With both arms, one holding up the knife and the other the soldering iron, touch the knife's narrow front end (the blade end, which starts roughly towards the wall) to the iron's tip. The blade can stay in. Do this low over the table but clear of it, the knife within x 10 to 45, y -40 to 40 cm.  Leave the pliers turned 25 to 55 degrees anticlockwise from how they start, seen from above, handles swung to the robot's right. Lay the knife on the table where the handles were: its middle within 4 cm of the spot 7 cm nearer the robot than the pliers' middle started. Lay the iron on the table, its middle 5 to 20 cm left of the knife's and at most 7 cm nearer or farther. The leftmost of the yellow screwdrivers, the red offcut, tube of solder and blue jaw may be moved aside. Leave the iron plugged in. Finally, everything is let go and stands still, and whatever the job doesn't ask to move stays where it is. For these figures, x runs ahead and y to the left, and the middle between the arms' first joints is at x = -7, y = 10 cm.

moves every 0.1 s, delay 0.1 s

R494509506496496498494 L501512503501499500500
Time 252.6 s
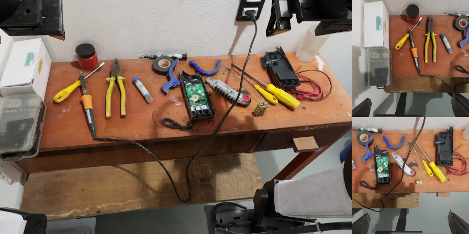C555 R564568349495590543599501510092 L452566335494589545599500514092

R488518511492492496494 L502523506501498500500
R478535521484484493486 L502542511503495501489
R472545528480478490489 L503553513506493501489
R468549534478474488484 L502562513506491502487
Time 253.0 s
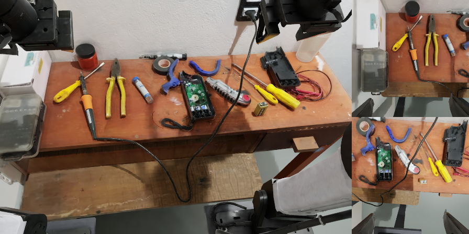C555 R559577353493595530598500521078 L453578339494589545599499515084

R468546537480472487488 L501564513505489503491
R468544537481472487483 L500564513505489503488
R469544538481471487488 L500564514505488503492
R475544534484474489488 L499561513504489503490
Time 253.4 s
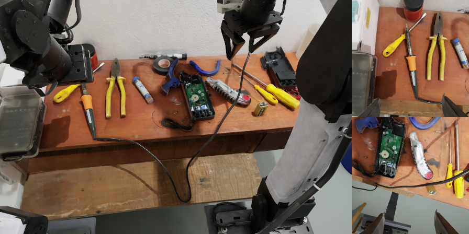C555 R548596363501600499588500548055 L455601345489586551597499522067

R482545532488478491493 L499559512502489503493
R492543524494486495500 L498546509502491503493
R498543520499491498500 L498535508502492503500
R502539515502495499500 L497521506502494502500
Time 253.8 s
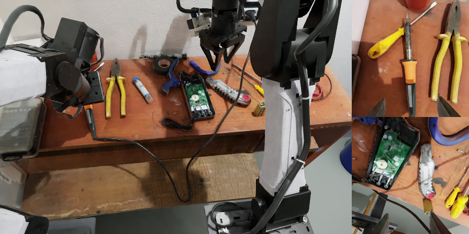C555 R542613372511598484577502564046 L456621349484584551595500530057

R505540507499497499500 L497512504502495502500
R505533504498498499500 L497504503502497502500
R505525502 L498501503502498501500
R505514502 L499499503
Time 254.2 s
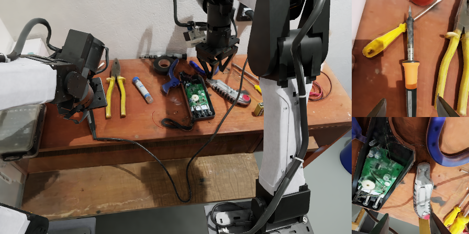C555 R542624375511598485574502567046 L456625350481584551594501533056

R504507502 L499500502
R504505503 L499500502
R503505503 L499499502
R503505503 L499499502
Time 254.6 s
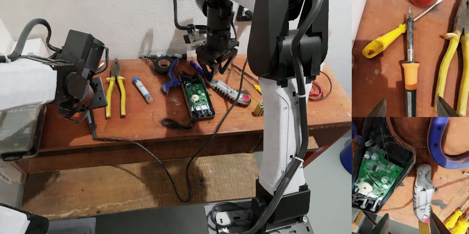C555 R542625375511598485574502567046 L455626350481584552594500534056

R503505503
R503504502
R502502502
hold
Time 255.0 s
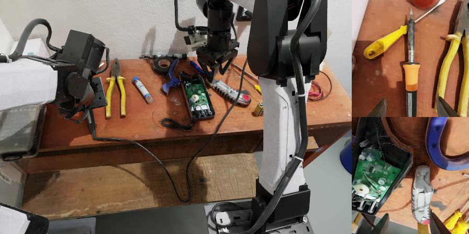C555 R543627375512598485574502567046 L455625351480583552594501535056

hold
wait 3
R504505500 L496506509
R509511500 L491513518
R513515496 L490518518
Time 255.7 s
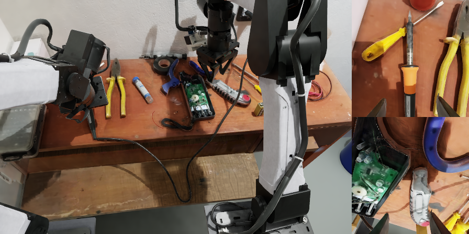C555 R543628376511598486574501567046 L455627352480582553594500535056

R514515495499499499500 L489517515
R511512495500498500500 L494514511
R508509495501498502500 L497514507
R506507496503499503500 L498515503
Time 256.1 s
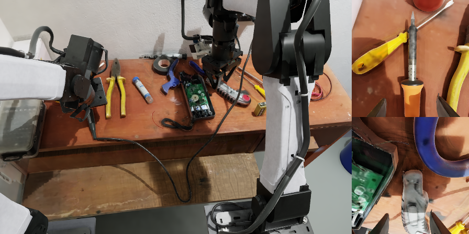C555 R548635375512598485574502567046 L453633357479582553593501536056

R504504497504499503500 L498517499
R501499499505499504500 L497513497497502500500
R499496501505499504500 L497508497
R499495501504500504500 L498503499
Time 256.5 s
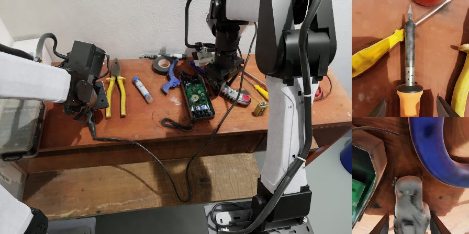C555 R550640374511599487573501568046 L453636358479582553594501535056

R498495499502500504500 L498503499
R498495499502500503500 L498503499
R498495499501500503500 L498503499
R498495499501501503500 L498502499
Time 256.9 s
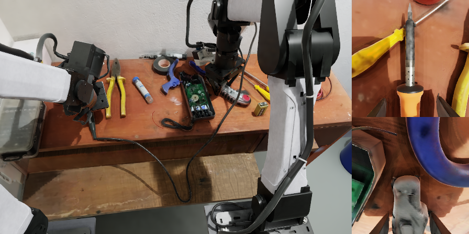C555 R550640375510599489573500569046 L453637358480583553594501535056

R498495499 L499502499
R498495499
R498495499
R498495499
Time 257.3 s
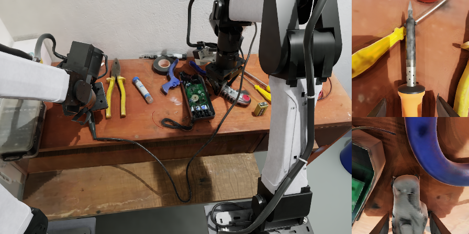C555 R550640375508599489573501568046 L453637358481583552594501534056

R498496500
R498496500
R499496501
R499496501
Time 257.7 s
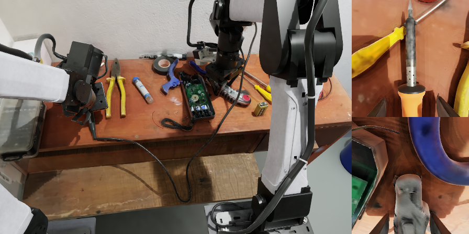C555 R549640374507599489573502568046 L453637358481583552594501533056

R499497501
R500498501
hold
hold
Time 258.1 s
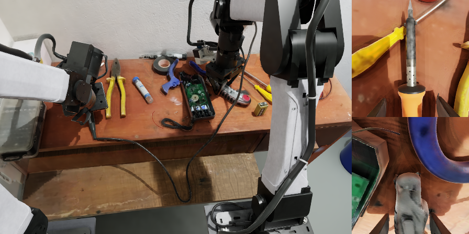C555 R549639375507599490573502568046 L453637358481583552594501533056

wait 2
R500500501501500499460 L500500500500499500460
R500500501501500499460 L500500500501499500460
R500500500500499499467 L499499500501499500466
R500500500500500499466 L499499500500499500477
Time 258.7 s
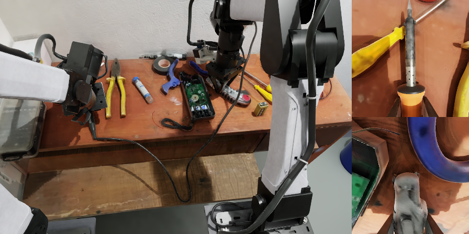C555 R549639375507599490573502568034 L453637358481583552594501533023

R501500500500500499466 L499499500500500500478
L500499500500500500478
R499492503 L500491503
R496484506 L500483507
R493476510500500499490 L502470506
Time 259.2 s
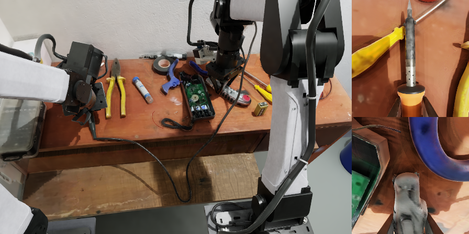C555 R549638374507599488573502568034 L453637357480584551594501533023

R489473514501500498490 L505458506503500500490
R483476512501491499490 L516457507506513498490
R479481509501482500490 L526459508509526497490
R471486503501473500490 L536469502507537497490
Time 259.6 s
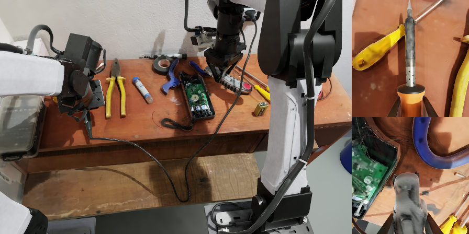C555 R546628376508599490571502570034 L453632355482586548595503530023

R465486499501467501490 L543481494505544498490
R457488492501469500490 L546489488502547499490
R453487488501473501490 L548490486502549499490
R451489483502481500490 L547488488503546499490
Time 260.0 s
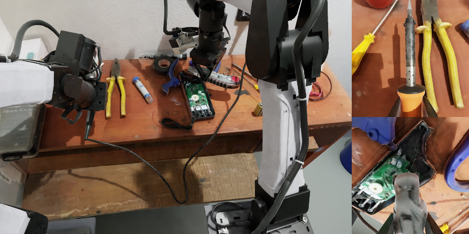C555 R534625374510599491548503588034 L462629353502585553600501494023

R452490481502488500490 L543487488504542498490
R457493484502493500490 L535488490504533498490
R462496487501497500490 L528488491503526498490
R471496496 L521489493503518498490
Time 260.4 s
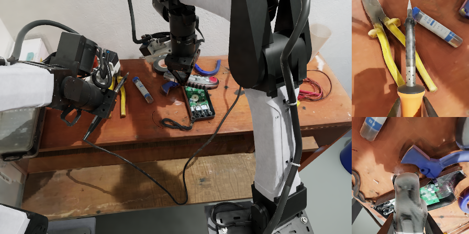C555 R519624368511599493532503595034 L471628350520585549592500461023

R476497504502500501490 L517488496503512498490
R484502506 L513488499504509497490
R492508503 L512488499503507497490
R495511502498501498490 L511488499503506497490
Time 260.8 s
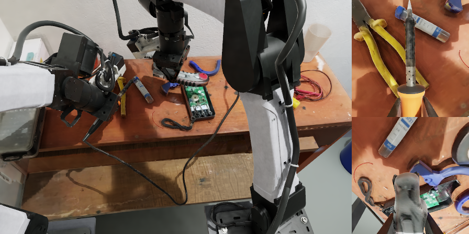C555 R513620368509600497531500595034 L473629349525585547588500453023

R495510502 L510488499503505498490
R495509502 L509489500503504498490
R495509502 L506493500502503499490
R497508501 L503496501
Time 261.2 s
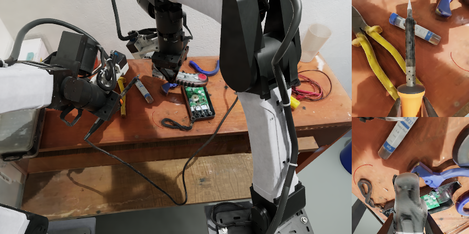C555 R512621368510599496532500595034 L475626348528584547587500450023

R499505501 L501497501
R499501501 L501497502
L501497502
L500497502
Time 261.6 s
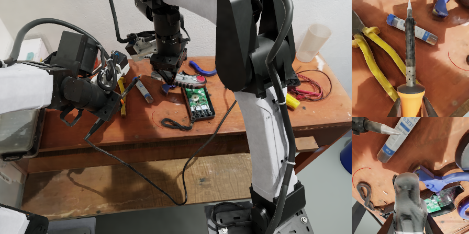C555 R511623368510599495532501595034 L476626348528584547586499449023

L500497503
L500498502
L500498502
L500498502
L500498502
L500498502
L505499502501501500490
L511500502500503500490
L513501501500504500490
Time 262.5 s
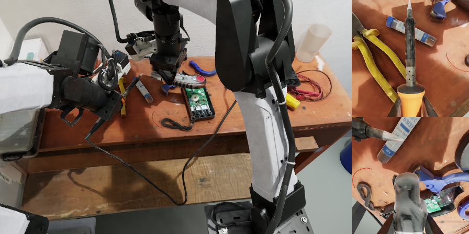C555 R511623368510599495532501595034 L477625348529583547585500448023

L512503501500504500490
L510507498499503500490
L509507498498503500490
L506508499
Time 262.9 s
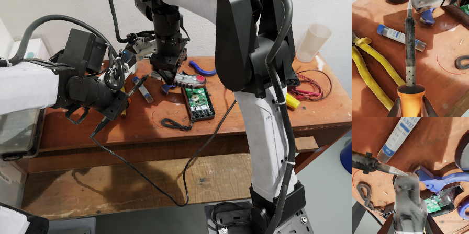C555 R511623368511599495532501595034 L481624348532582547583500444023

L503508500
L502508500
L502508500
L502508500
L502508500
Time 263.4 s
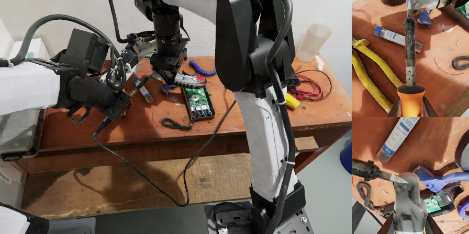C555 R511623368511599495532501595034 L482624348532582547583500444023

L501508499
L500506498
R499498499 L500506497
R498498499 L500505497
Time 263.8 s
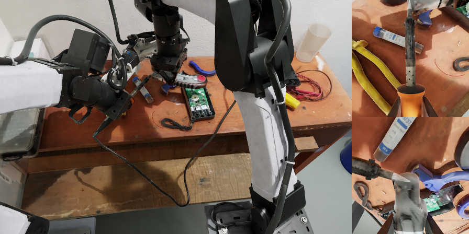C555 R512623368513599496532500595034 L482625349532582547582500443023

R498498499 L500505497
R498498499 L499505497
R498498499 L499505497
R498498499 L499504497
R498498499 L499504497
R498498499 L499504497
R498498499 L499504497
R498498499 L500504497
R498498499 L500504497
R498498499 L499503497
R498498499 L499503497
R498498499 L500502498
R498499499 L500502498
R499498499 L500502498
R499499499 L500502498
R499499499 L500502498
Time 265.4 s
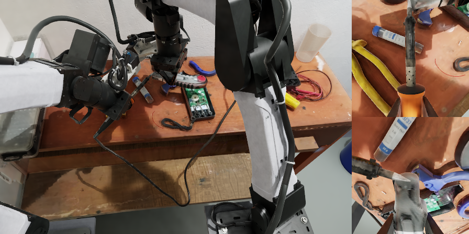C555 R512623368512599495533500595034 L482625349532582546583499444023

L500502498
L500502498
L500502498
L500501498
hold
R500498500
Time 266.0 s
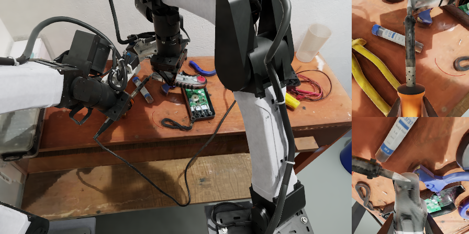C555 R512623368512599495533501594034 L482626348532583546583499444023

R500498500
R500498501
R504497499501504500490 L488500504501494500490
R508497498501509500490 L476500508501488500490
R515495496501516501490 L459500514500479500490
R524496497502522499490 L445493525503472500490
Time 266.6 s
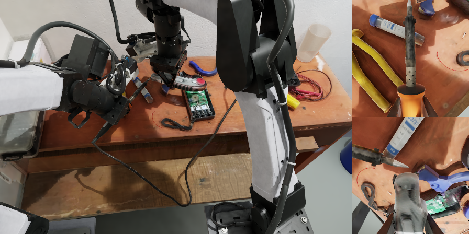C555 R511622366508599493536504593034 L479629346530585544584498446023

R532503497501526496490 L438487532506467500490
R537508499500529494490 L437487532506466501490
R537509499500530494490 L444489530507468501490
R536507499501530494490 L451489530508470502490
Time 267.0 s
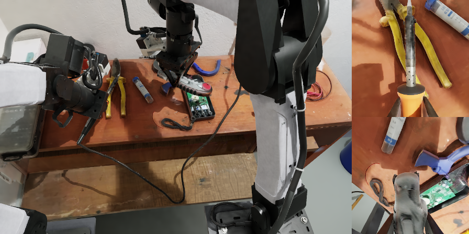C555 R516619363503600493555505583034 L463631350517587547596497471023

R534506499501528494490 L463491527508478502490
R532506500500526494490 L470495523508484501490
R529508501500523494490 L478498521508489501490
R527509501500520493490 L482502517508491501490
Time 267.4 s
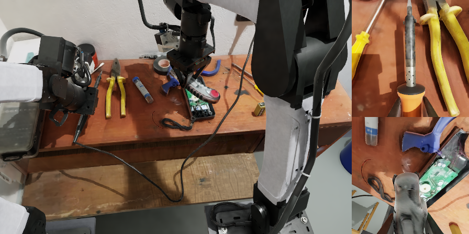C555 R522618361500600493574505567034 L456635354509586550599498486023

R524509501500515493490 L485504513506492502490
R521509502500512493490 L485502513506493502490
R519510504500509493490 L485499511505493502490
R518510505499507493490 L485499508504493502490
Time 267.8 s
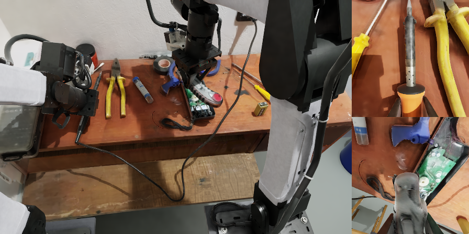C555 R524618360499600493582505558034 L455637356509584553599498487023

R517510505499505493490 L485499506503493502490
R517510505499504493490 L485499506502493502490
R517510505499504493490 L485499506502493502490
R516510504499503493490 L485499506502493502490
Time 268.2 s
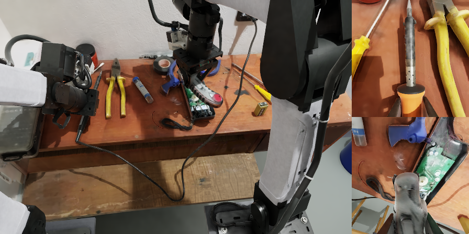C555 R525618360499600493583505555034 L455637357509584554599498487023

R512510502499502494490 L486499505502493502490
R508510501499500495490 L489499503501495502490
R505509500498500496490 L489499502501496502490
R502507501 L490499502501496502490
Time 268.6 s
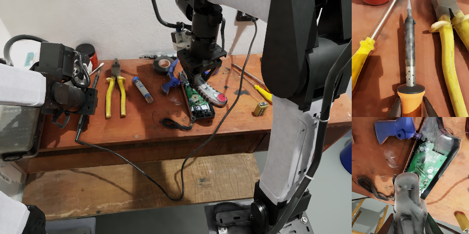C555 R528619360503600493585501553034 L454637358508583555599498490023

R501504501 L492499502501497502490
L495499501
L496499501
L497499500
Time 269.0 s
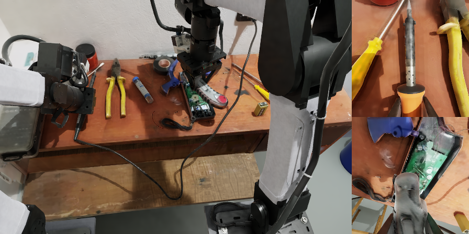C555 R529620361505599491585500553034 L452637358505583556600499492023

L498499500
hold
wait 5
L500499500500500500526
L500499500500500500526
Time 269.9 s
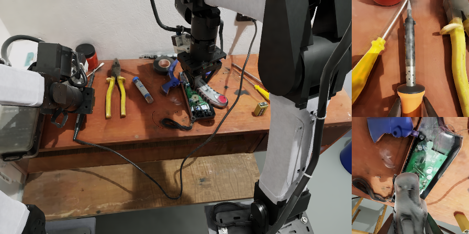C555 R529620361505599491585500553034 L451637358504583556600499493025

L501498501500500500519
L505495504
L506495505
L506494505502502498500
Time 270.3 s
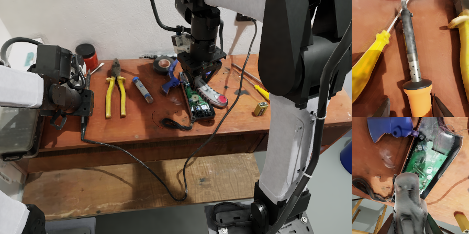C555 R529620361505599491585500553034 L450639357502584554600501495047

L506485509502502498500
L505475512
L508460513503502499500
L511447515506502499500
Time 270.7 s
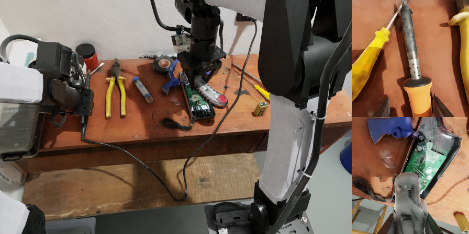C555 R529620361505600492585500553034 L450638356502586550600501495047

L529450517493494498527
L546460519478486498527
L551478524477482498524
L545496524481479499512
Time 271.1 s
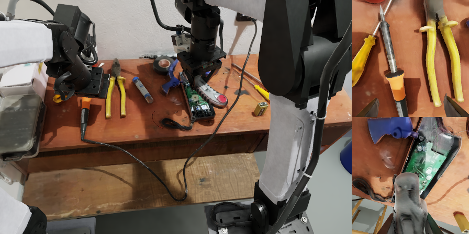C555 R529620361505600492585500553034 L460626357501595531600500496077

L531504517488482499505
L523505516495485499500
L513500511500490499500
L507497508502493500500
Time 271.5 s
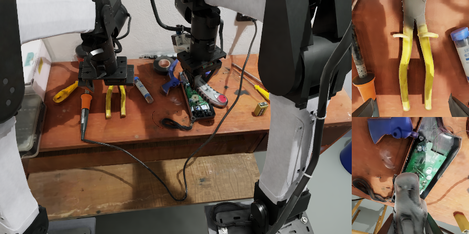C555 R529620361505600492585500553034 L470628362498599514599501511085

L504496505502496500500
L503496505502498500500
L503496505
L503496505
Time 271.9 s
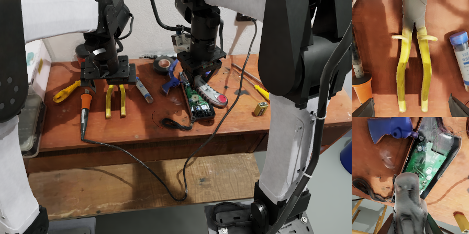C555 R529620361505600492585500553034 L471628362497599514599501514085

L503497504
L502499502
hold
hold
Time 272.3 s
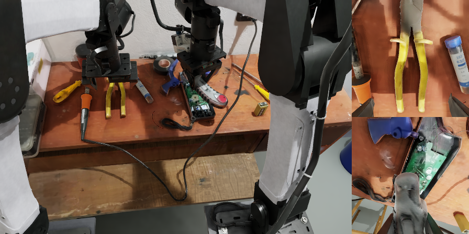C555 R529620361505600492585500553034 L472627363497599515599500515085

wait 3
L498508504
L495515509
L495519510
L496518509
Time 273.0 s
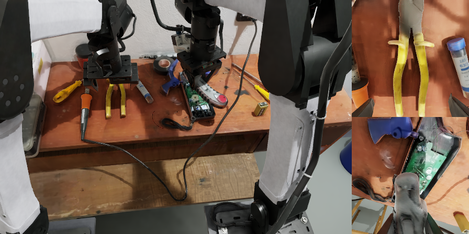C555 R529620361505600492585500553034 L472630364497599514599501515085

L495515506
L494516504
L494518500
L493521496
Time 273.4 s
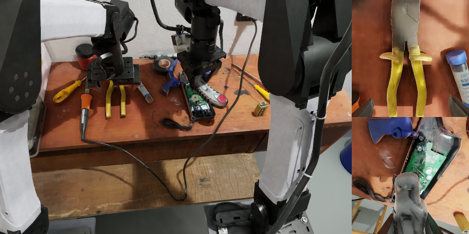C555 R529620361505600492585500553034 L473634368498599517599500515085

L493518493
L492514493497500501500
L493510494
L493509494
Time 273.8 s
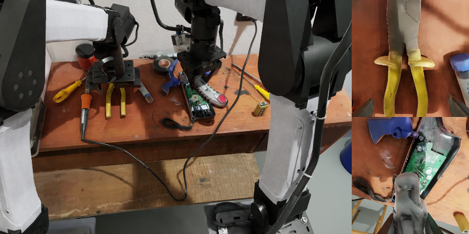C555 R529620361505600492585500553034 L473636368498599517599500515085

L493508495
L493508494
L493507495
L495504497
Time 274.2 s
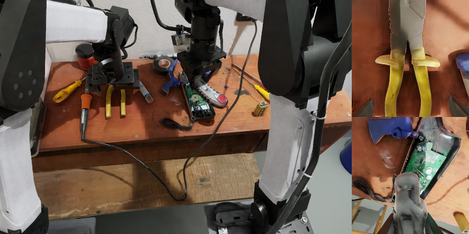C555 R529620361505600492585500553034 L472638367497599516599501515085

L498501499
hold
hold
hold
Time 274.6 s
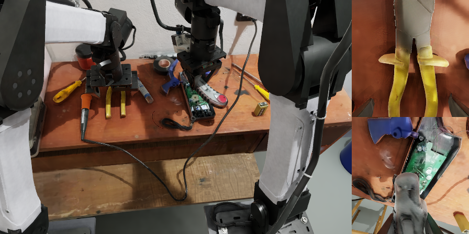C555 R529620361505600492585500553034 L471639366497599515599501515085

hold
L500499501500500500460
L500500500500500500460
L501500501500500500460
L500500500500500500460
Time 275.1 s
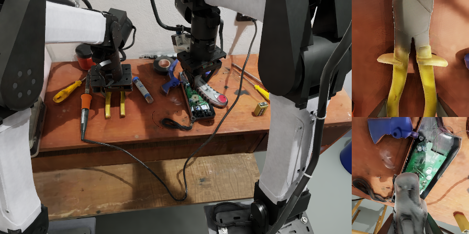C555 R529620361505600492585500553034 L471639366497599515599501515054

L500500500500500500460
L500500500500500500460
L501492504
L502484508
L502469510
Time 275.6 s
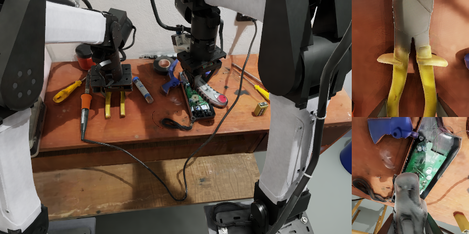C555 R529620361505600492585500553034 L471638366497599514599501515054

L503456512503500499490
L509447511507495498490
L514444509509490498490
L523452500509477499490
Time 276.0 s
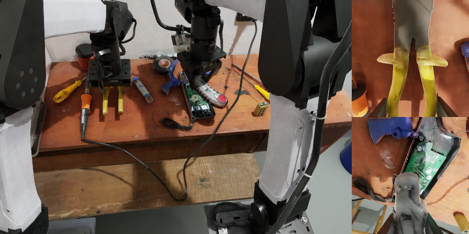C555 R529620361505600492585500553034 L470633364495600507599504516054

L533458495511467499490
L532466500513460499490
L524472507513455499490
L512482513512462499490
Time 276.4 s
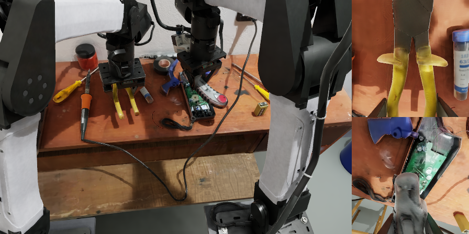C555 R529620361505600492585500553034 L478630359490599505591507541054

L505495515511470499490
L503506511507482500490
L503513508505490500490
L501517501503495501490
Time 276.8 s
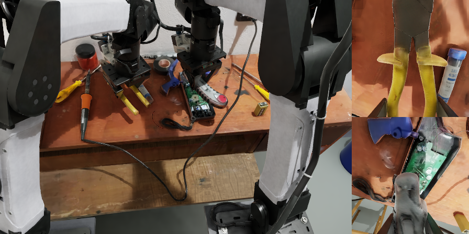C555 R529620361505600492585500553034 L480631362489599509576502565054

L501518500502497502490
L501514500502498502490
L501511502502498502490
L501504502503498501490
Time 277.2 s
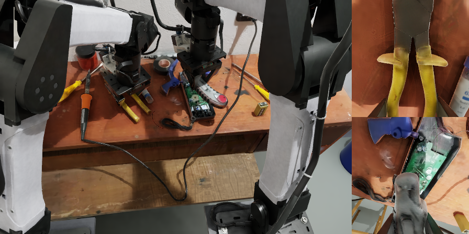C555 R529620361505600492585500553034 L480638362489599509575503567054

L501500502502499501490
hold
L502500499
L502500499
L502500499
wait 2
L500500500501499501514
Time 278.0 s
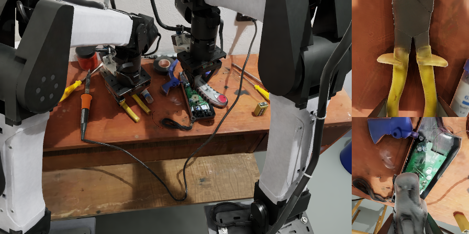C555 R529620361505600492585500553034 L480639363489599510574502567054

L500500500501499501512
L500500500501499501510
L501499499
L502499499
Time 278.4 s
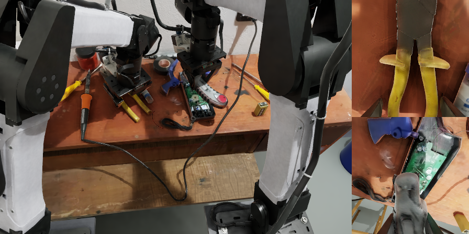C555 R529620361505600492585500553034 L479639363487598511573503568065

L502499500
L503487502
L504476504
L502461504
L501450506503501497500
L485444496507505499500
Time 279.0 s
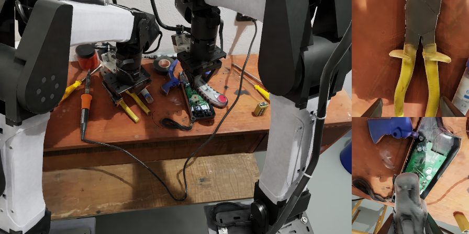C555 R529620361505600492585500553034 L478635361485599507573507568065

L471438488512509500500
R487500498501500501490 L453438475514514503500
R474500496 L440445468512515506500
R454500493502501501490 L436451466511517507500
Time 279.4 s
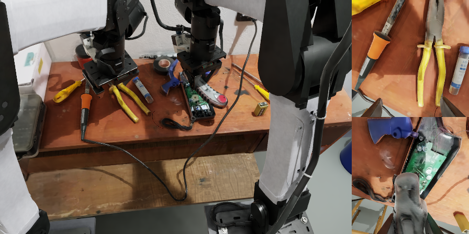C555 R528620361505600492585500553034 L470618354486597517578500563065

R438501490502501502490 L437454466511519508500
R431504487502502502490 L442457467510519508500
R432504487501504502490 L447460469510519509500
R432504487501505503490 L457468474507517508500
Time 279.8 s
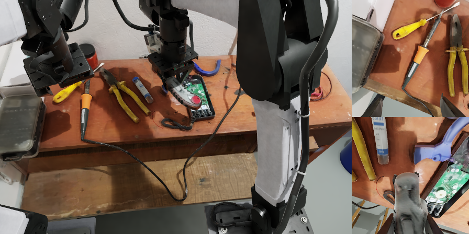C555 R509620359504600496583499556034 L450603342483593532585497552065

R432503487501505503490 L466476477504516507500
R437505486500505502490 L479486483501513504500
R441507488500505502490 L488492487499511502500
R447510490500504501490 L496496492499508501500
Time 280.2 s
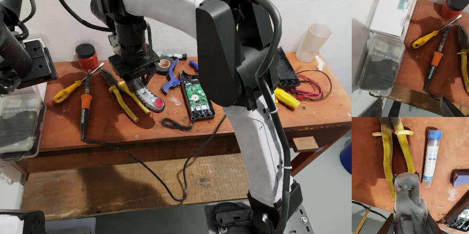C555 R487621357501600500584499555034 L438595337481589540590500543065

R450512491500504501490 L499498495499506500500
R460516492499503500490 L501499496499504499500
R470519493498503499490 L500499496500503499500
R483523494495502497490 L500498496
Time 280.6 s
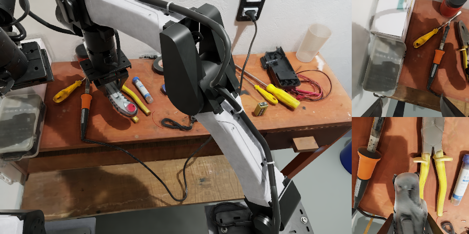C555 R472624356500600501585500553034 L438595336481590540592502539065

R490525495494502497490 L500498496
R494525494494501497490 L500498497
R496524493494501497490 L501499498
R496520493495500498490
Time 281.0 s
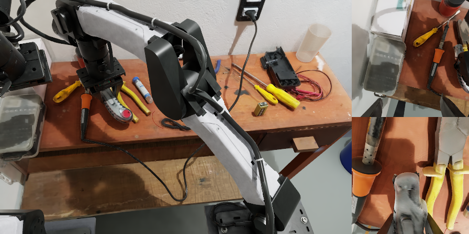C555 R469632356504600496585499552034 L438594335482589541593501538065

R496518494496500498490
R497516494496500498490
R497515494496500498490
R498511494497500499490
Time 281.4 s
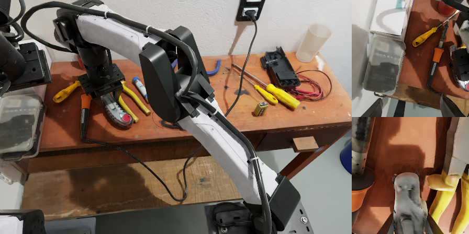C555 R469637355506600493585498552034 L438594335483590541593501537065

R498507494
R498504494
R499504493
R499504493
R499504493
R499504494
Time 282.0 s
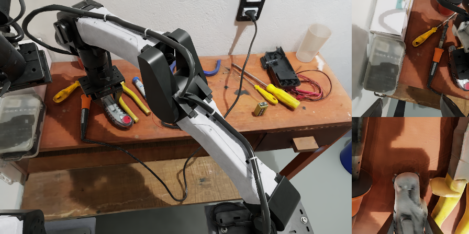C555 R469638355507599492585498552034 L438594335483590541593501537065

R499503495
R499503496
R500503496
R500503497
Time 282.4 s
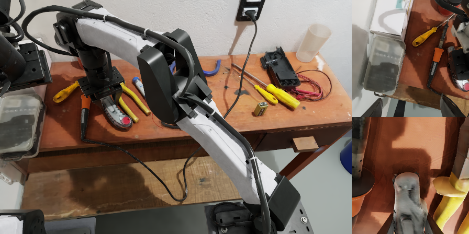C555 R469638354507599491585499552034 L438594335483590541593501537065

R501502499
R501502499
R501502499
R500502499
R501502499
R501502499
R501502499
hold
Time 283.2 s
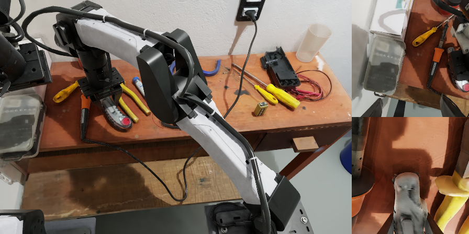C555 R469639354507599490585499552034 L438594335483590541593501537065

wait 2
R500502499499500499514
R500502499499500499511
R499502501500500500510
R498498503
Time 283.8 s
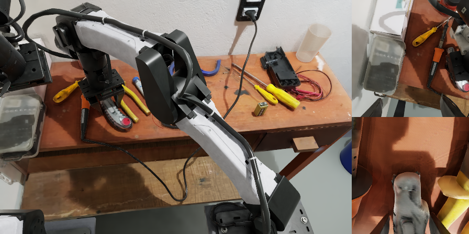C555 R469640353508599490585498552044 L438594335483590541593501537065

R498497503
R499497502
R498487504503500503500
R496477505506500505500
R499462504509500507500
R501448503512500509500
R516434501516501511500
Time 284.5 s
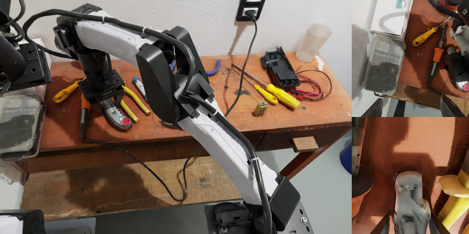C555 R469638353506599491585499552044 L438594335483590541593501537065

R530428502519502512500
R549428500520503511500
R558432500521503510500
R563439503521504509500
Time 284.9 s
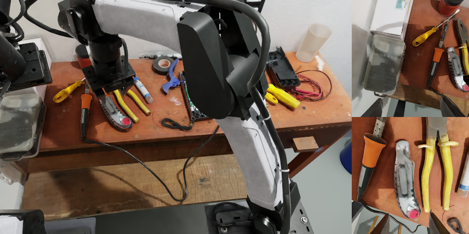C555 R477620350492599508586503552044 L438594335483590541593501537065

R561445504520504508500
R552454503517502506500
R544462503515501504500
R531473504512501502500
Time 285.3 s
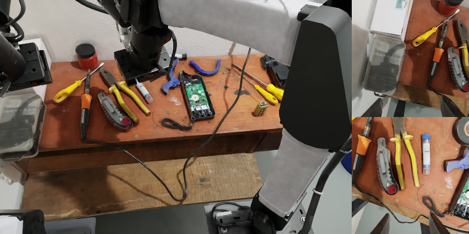C555 R493605349483595525588503548044 L438594335483590541593501537065

R523480504509501501500
R516486505507500500500
R512489506505500500500
R510490506505500500500
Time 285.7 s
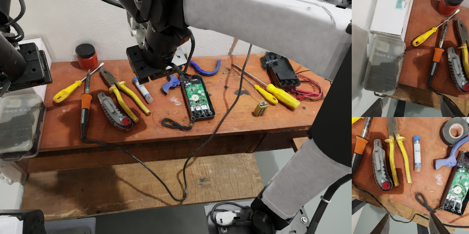C555 R498602348482594530588502548044 L438594335483590541593501537065

R509489506505501500500
R509490505505501500500
R509489505505501501500
R507491505504501501500
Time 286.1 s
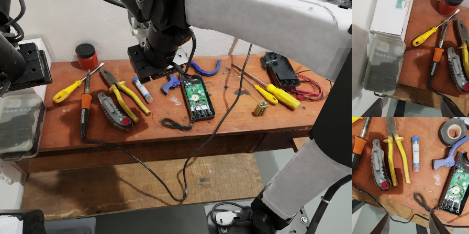C555 R499601349482593531588501548044 L438594335483590541593501537065

R504494503
R502498501
hold
hold
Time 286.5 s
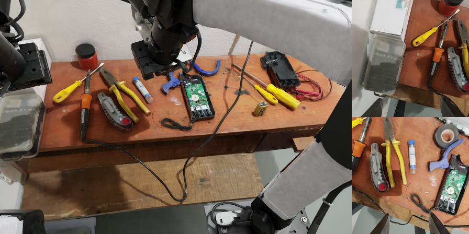C555 R500599349482592534588500548044 L438594335483590541593501537065

hold
hold
hold
hold
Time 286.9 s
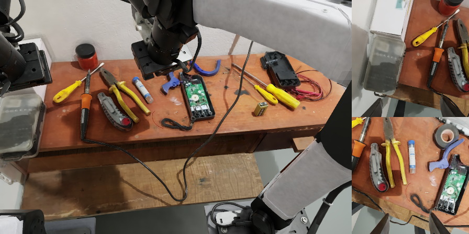C555 R501599349482592534588500548044 L438594335483590541593501537065

hold
hold
hold
hold
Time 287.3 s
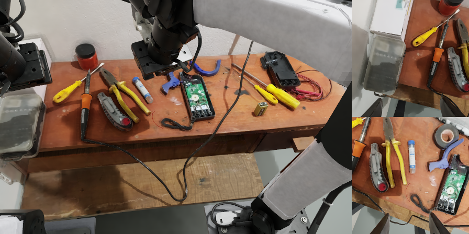C555 R501599349482592534588500548044 L438594335483590541593501537065

hold
hold
hold
hold
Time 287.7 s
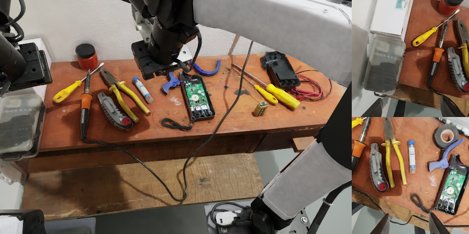C555 R501599349482592534588500548044 L438594335483590541593501537065

done
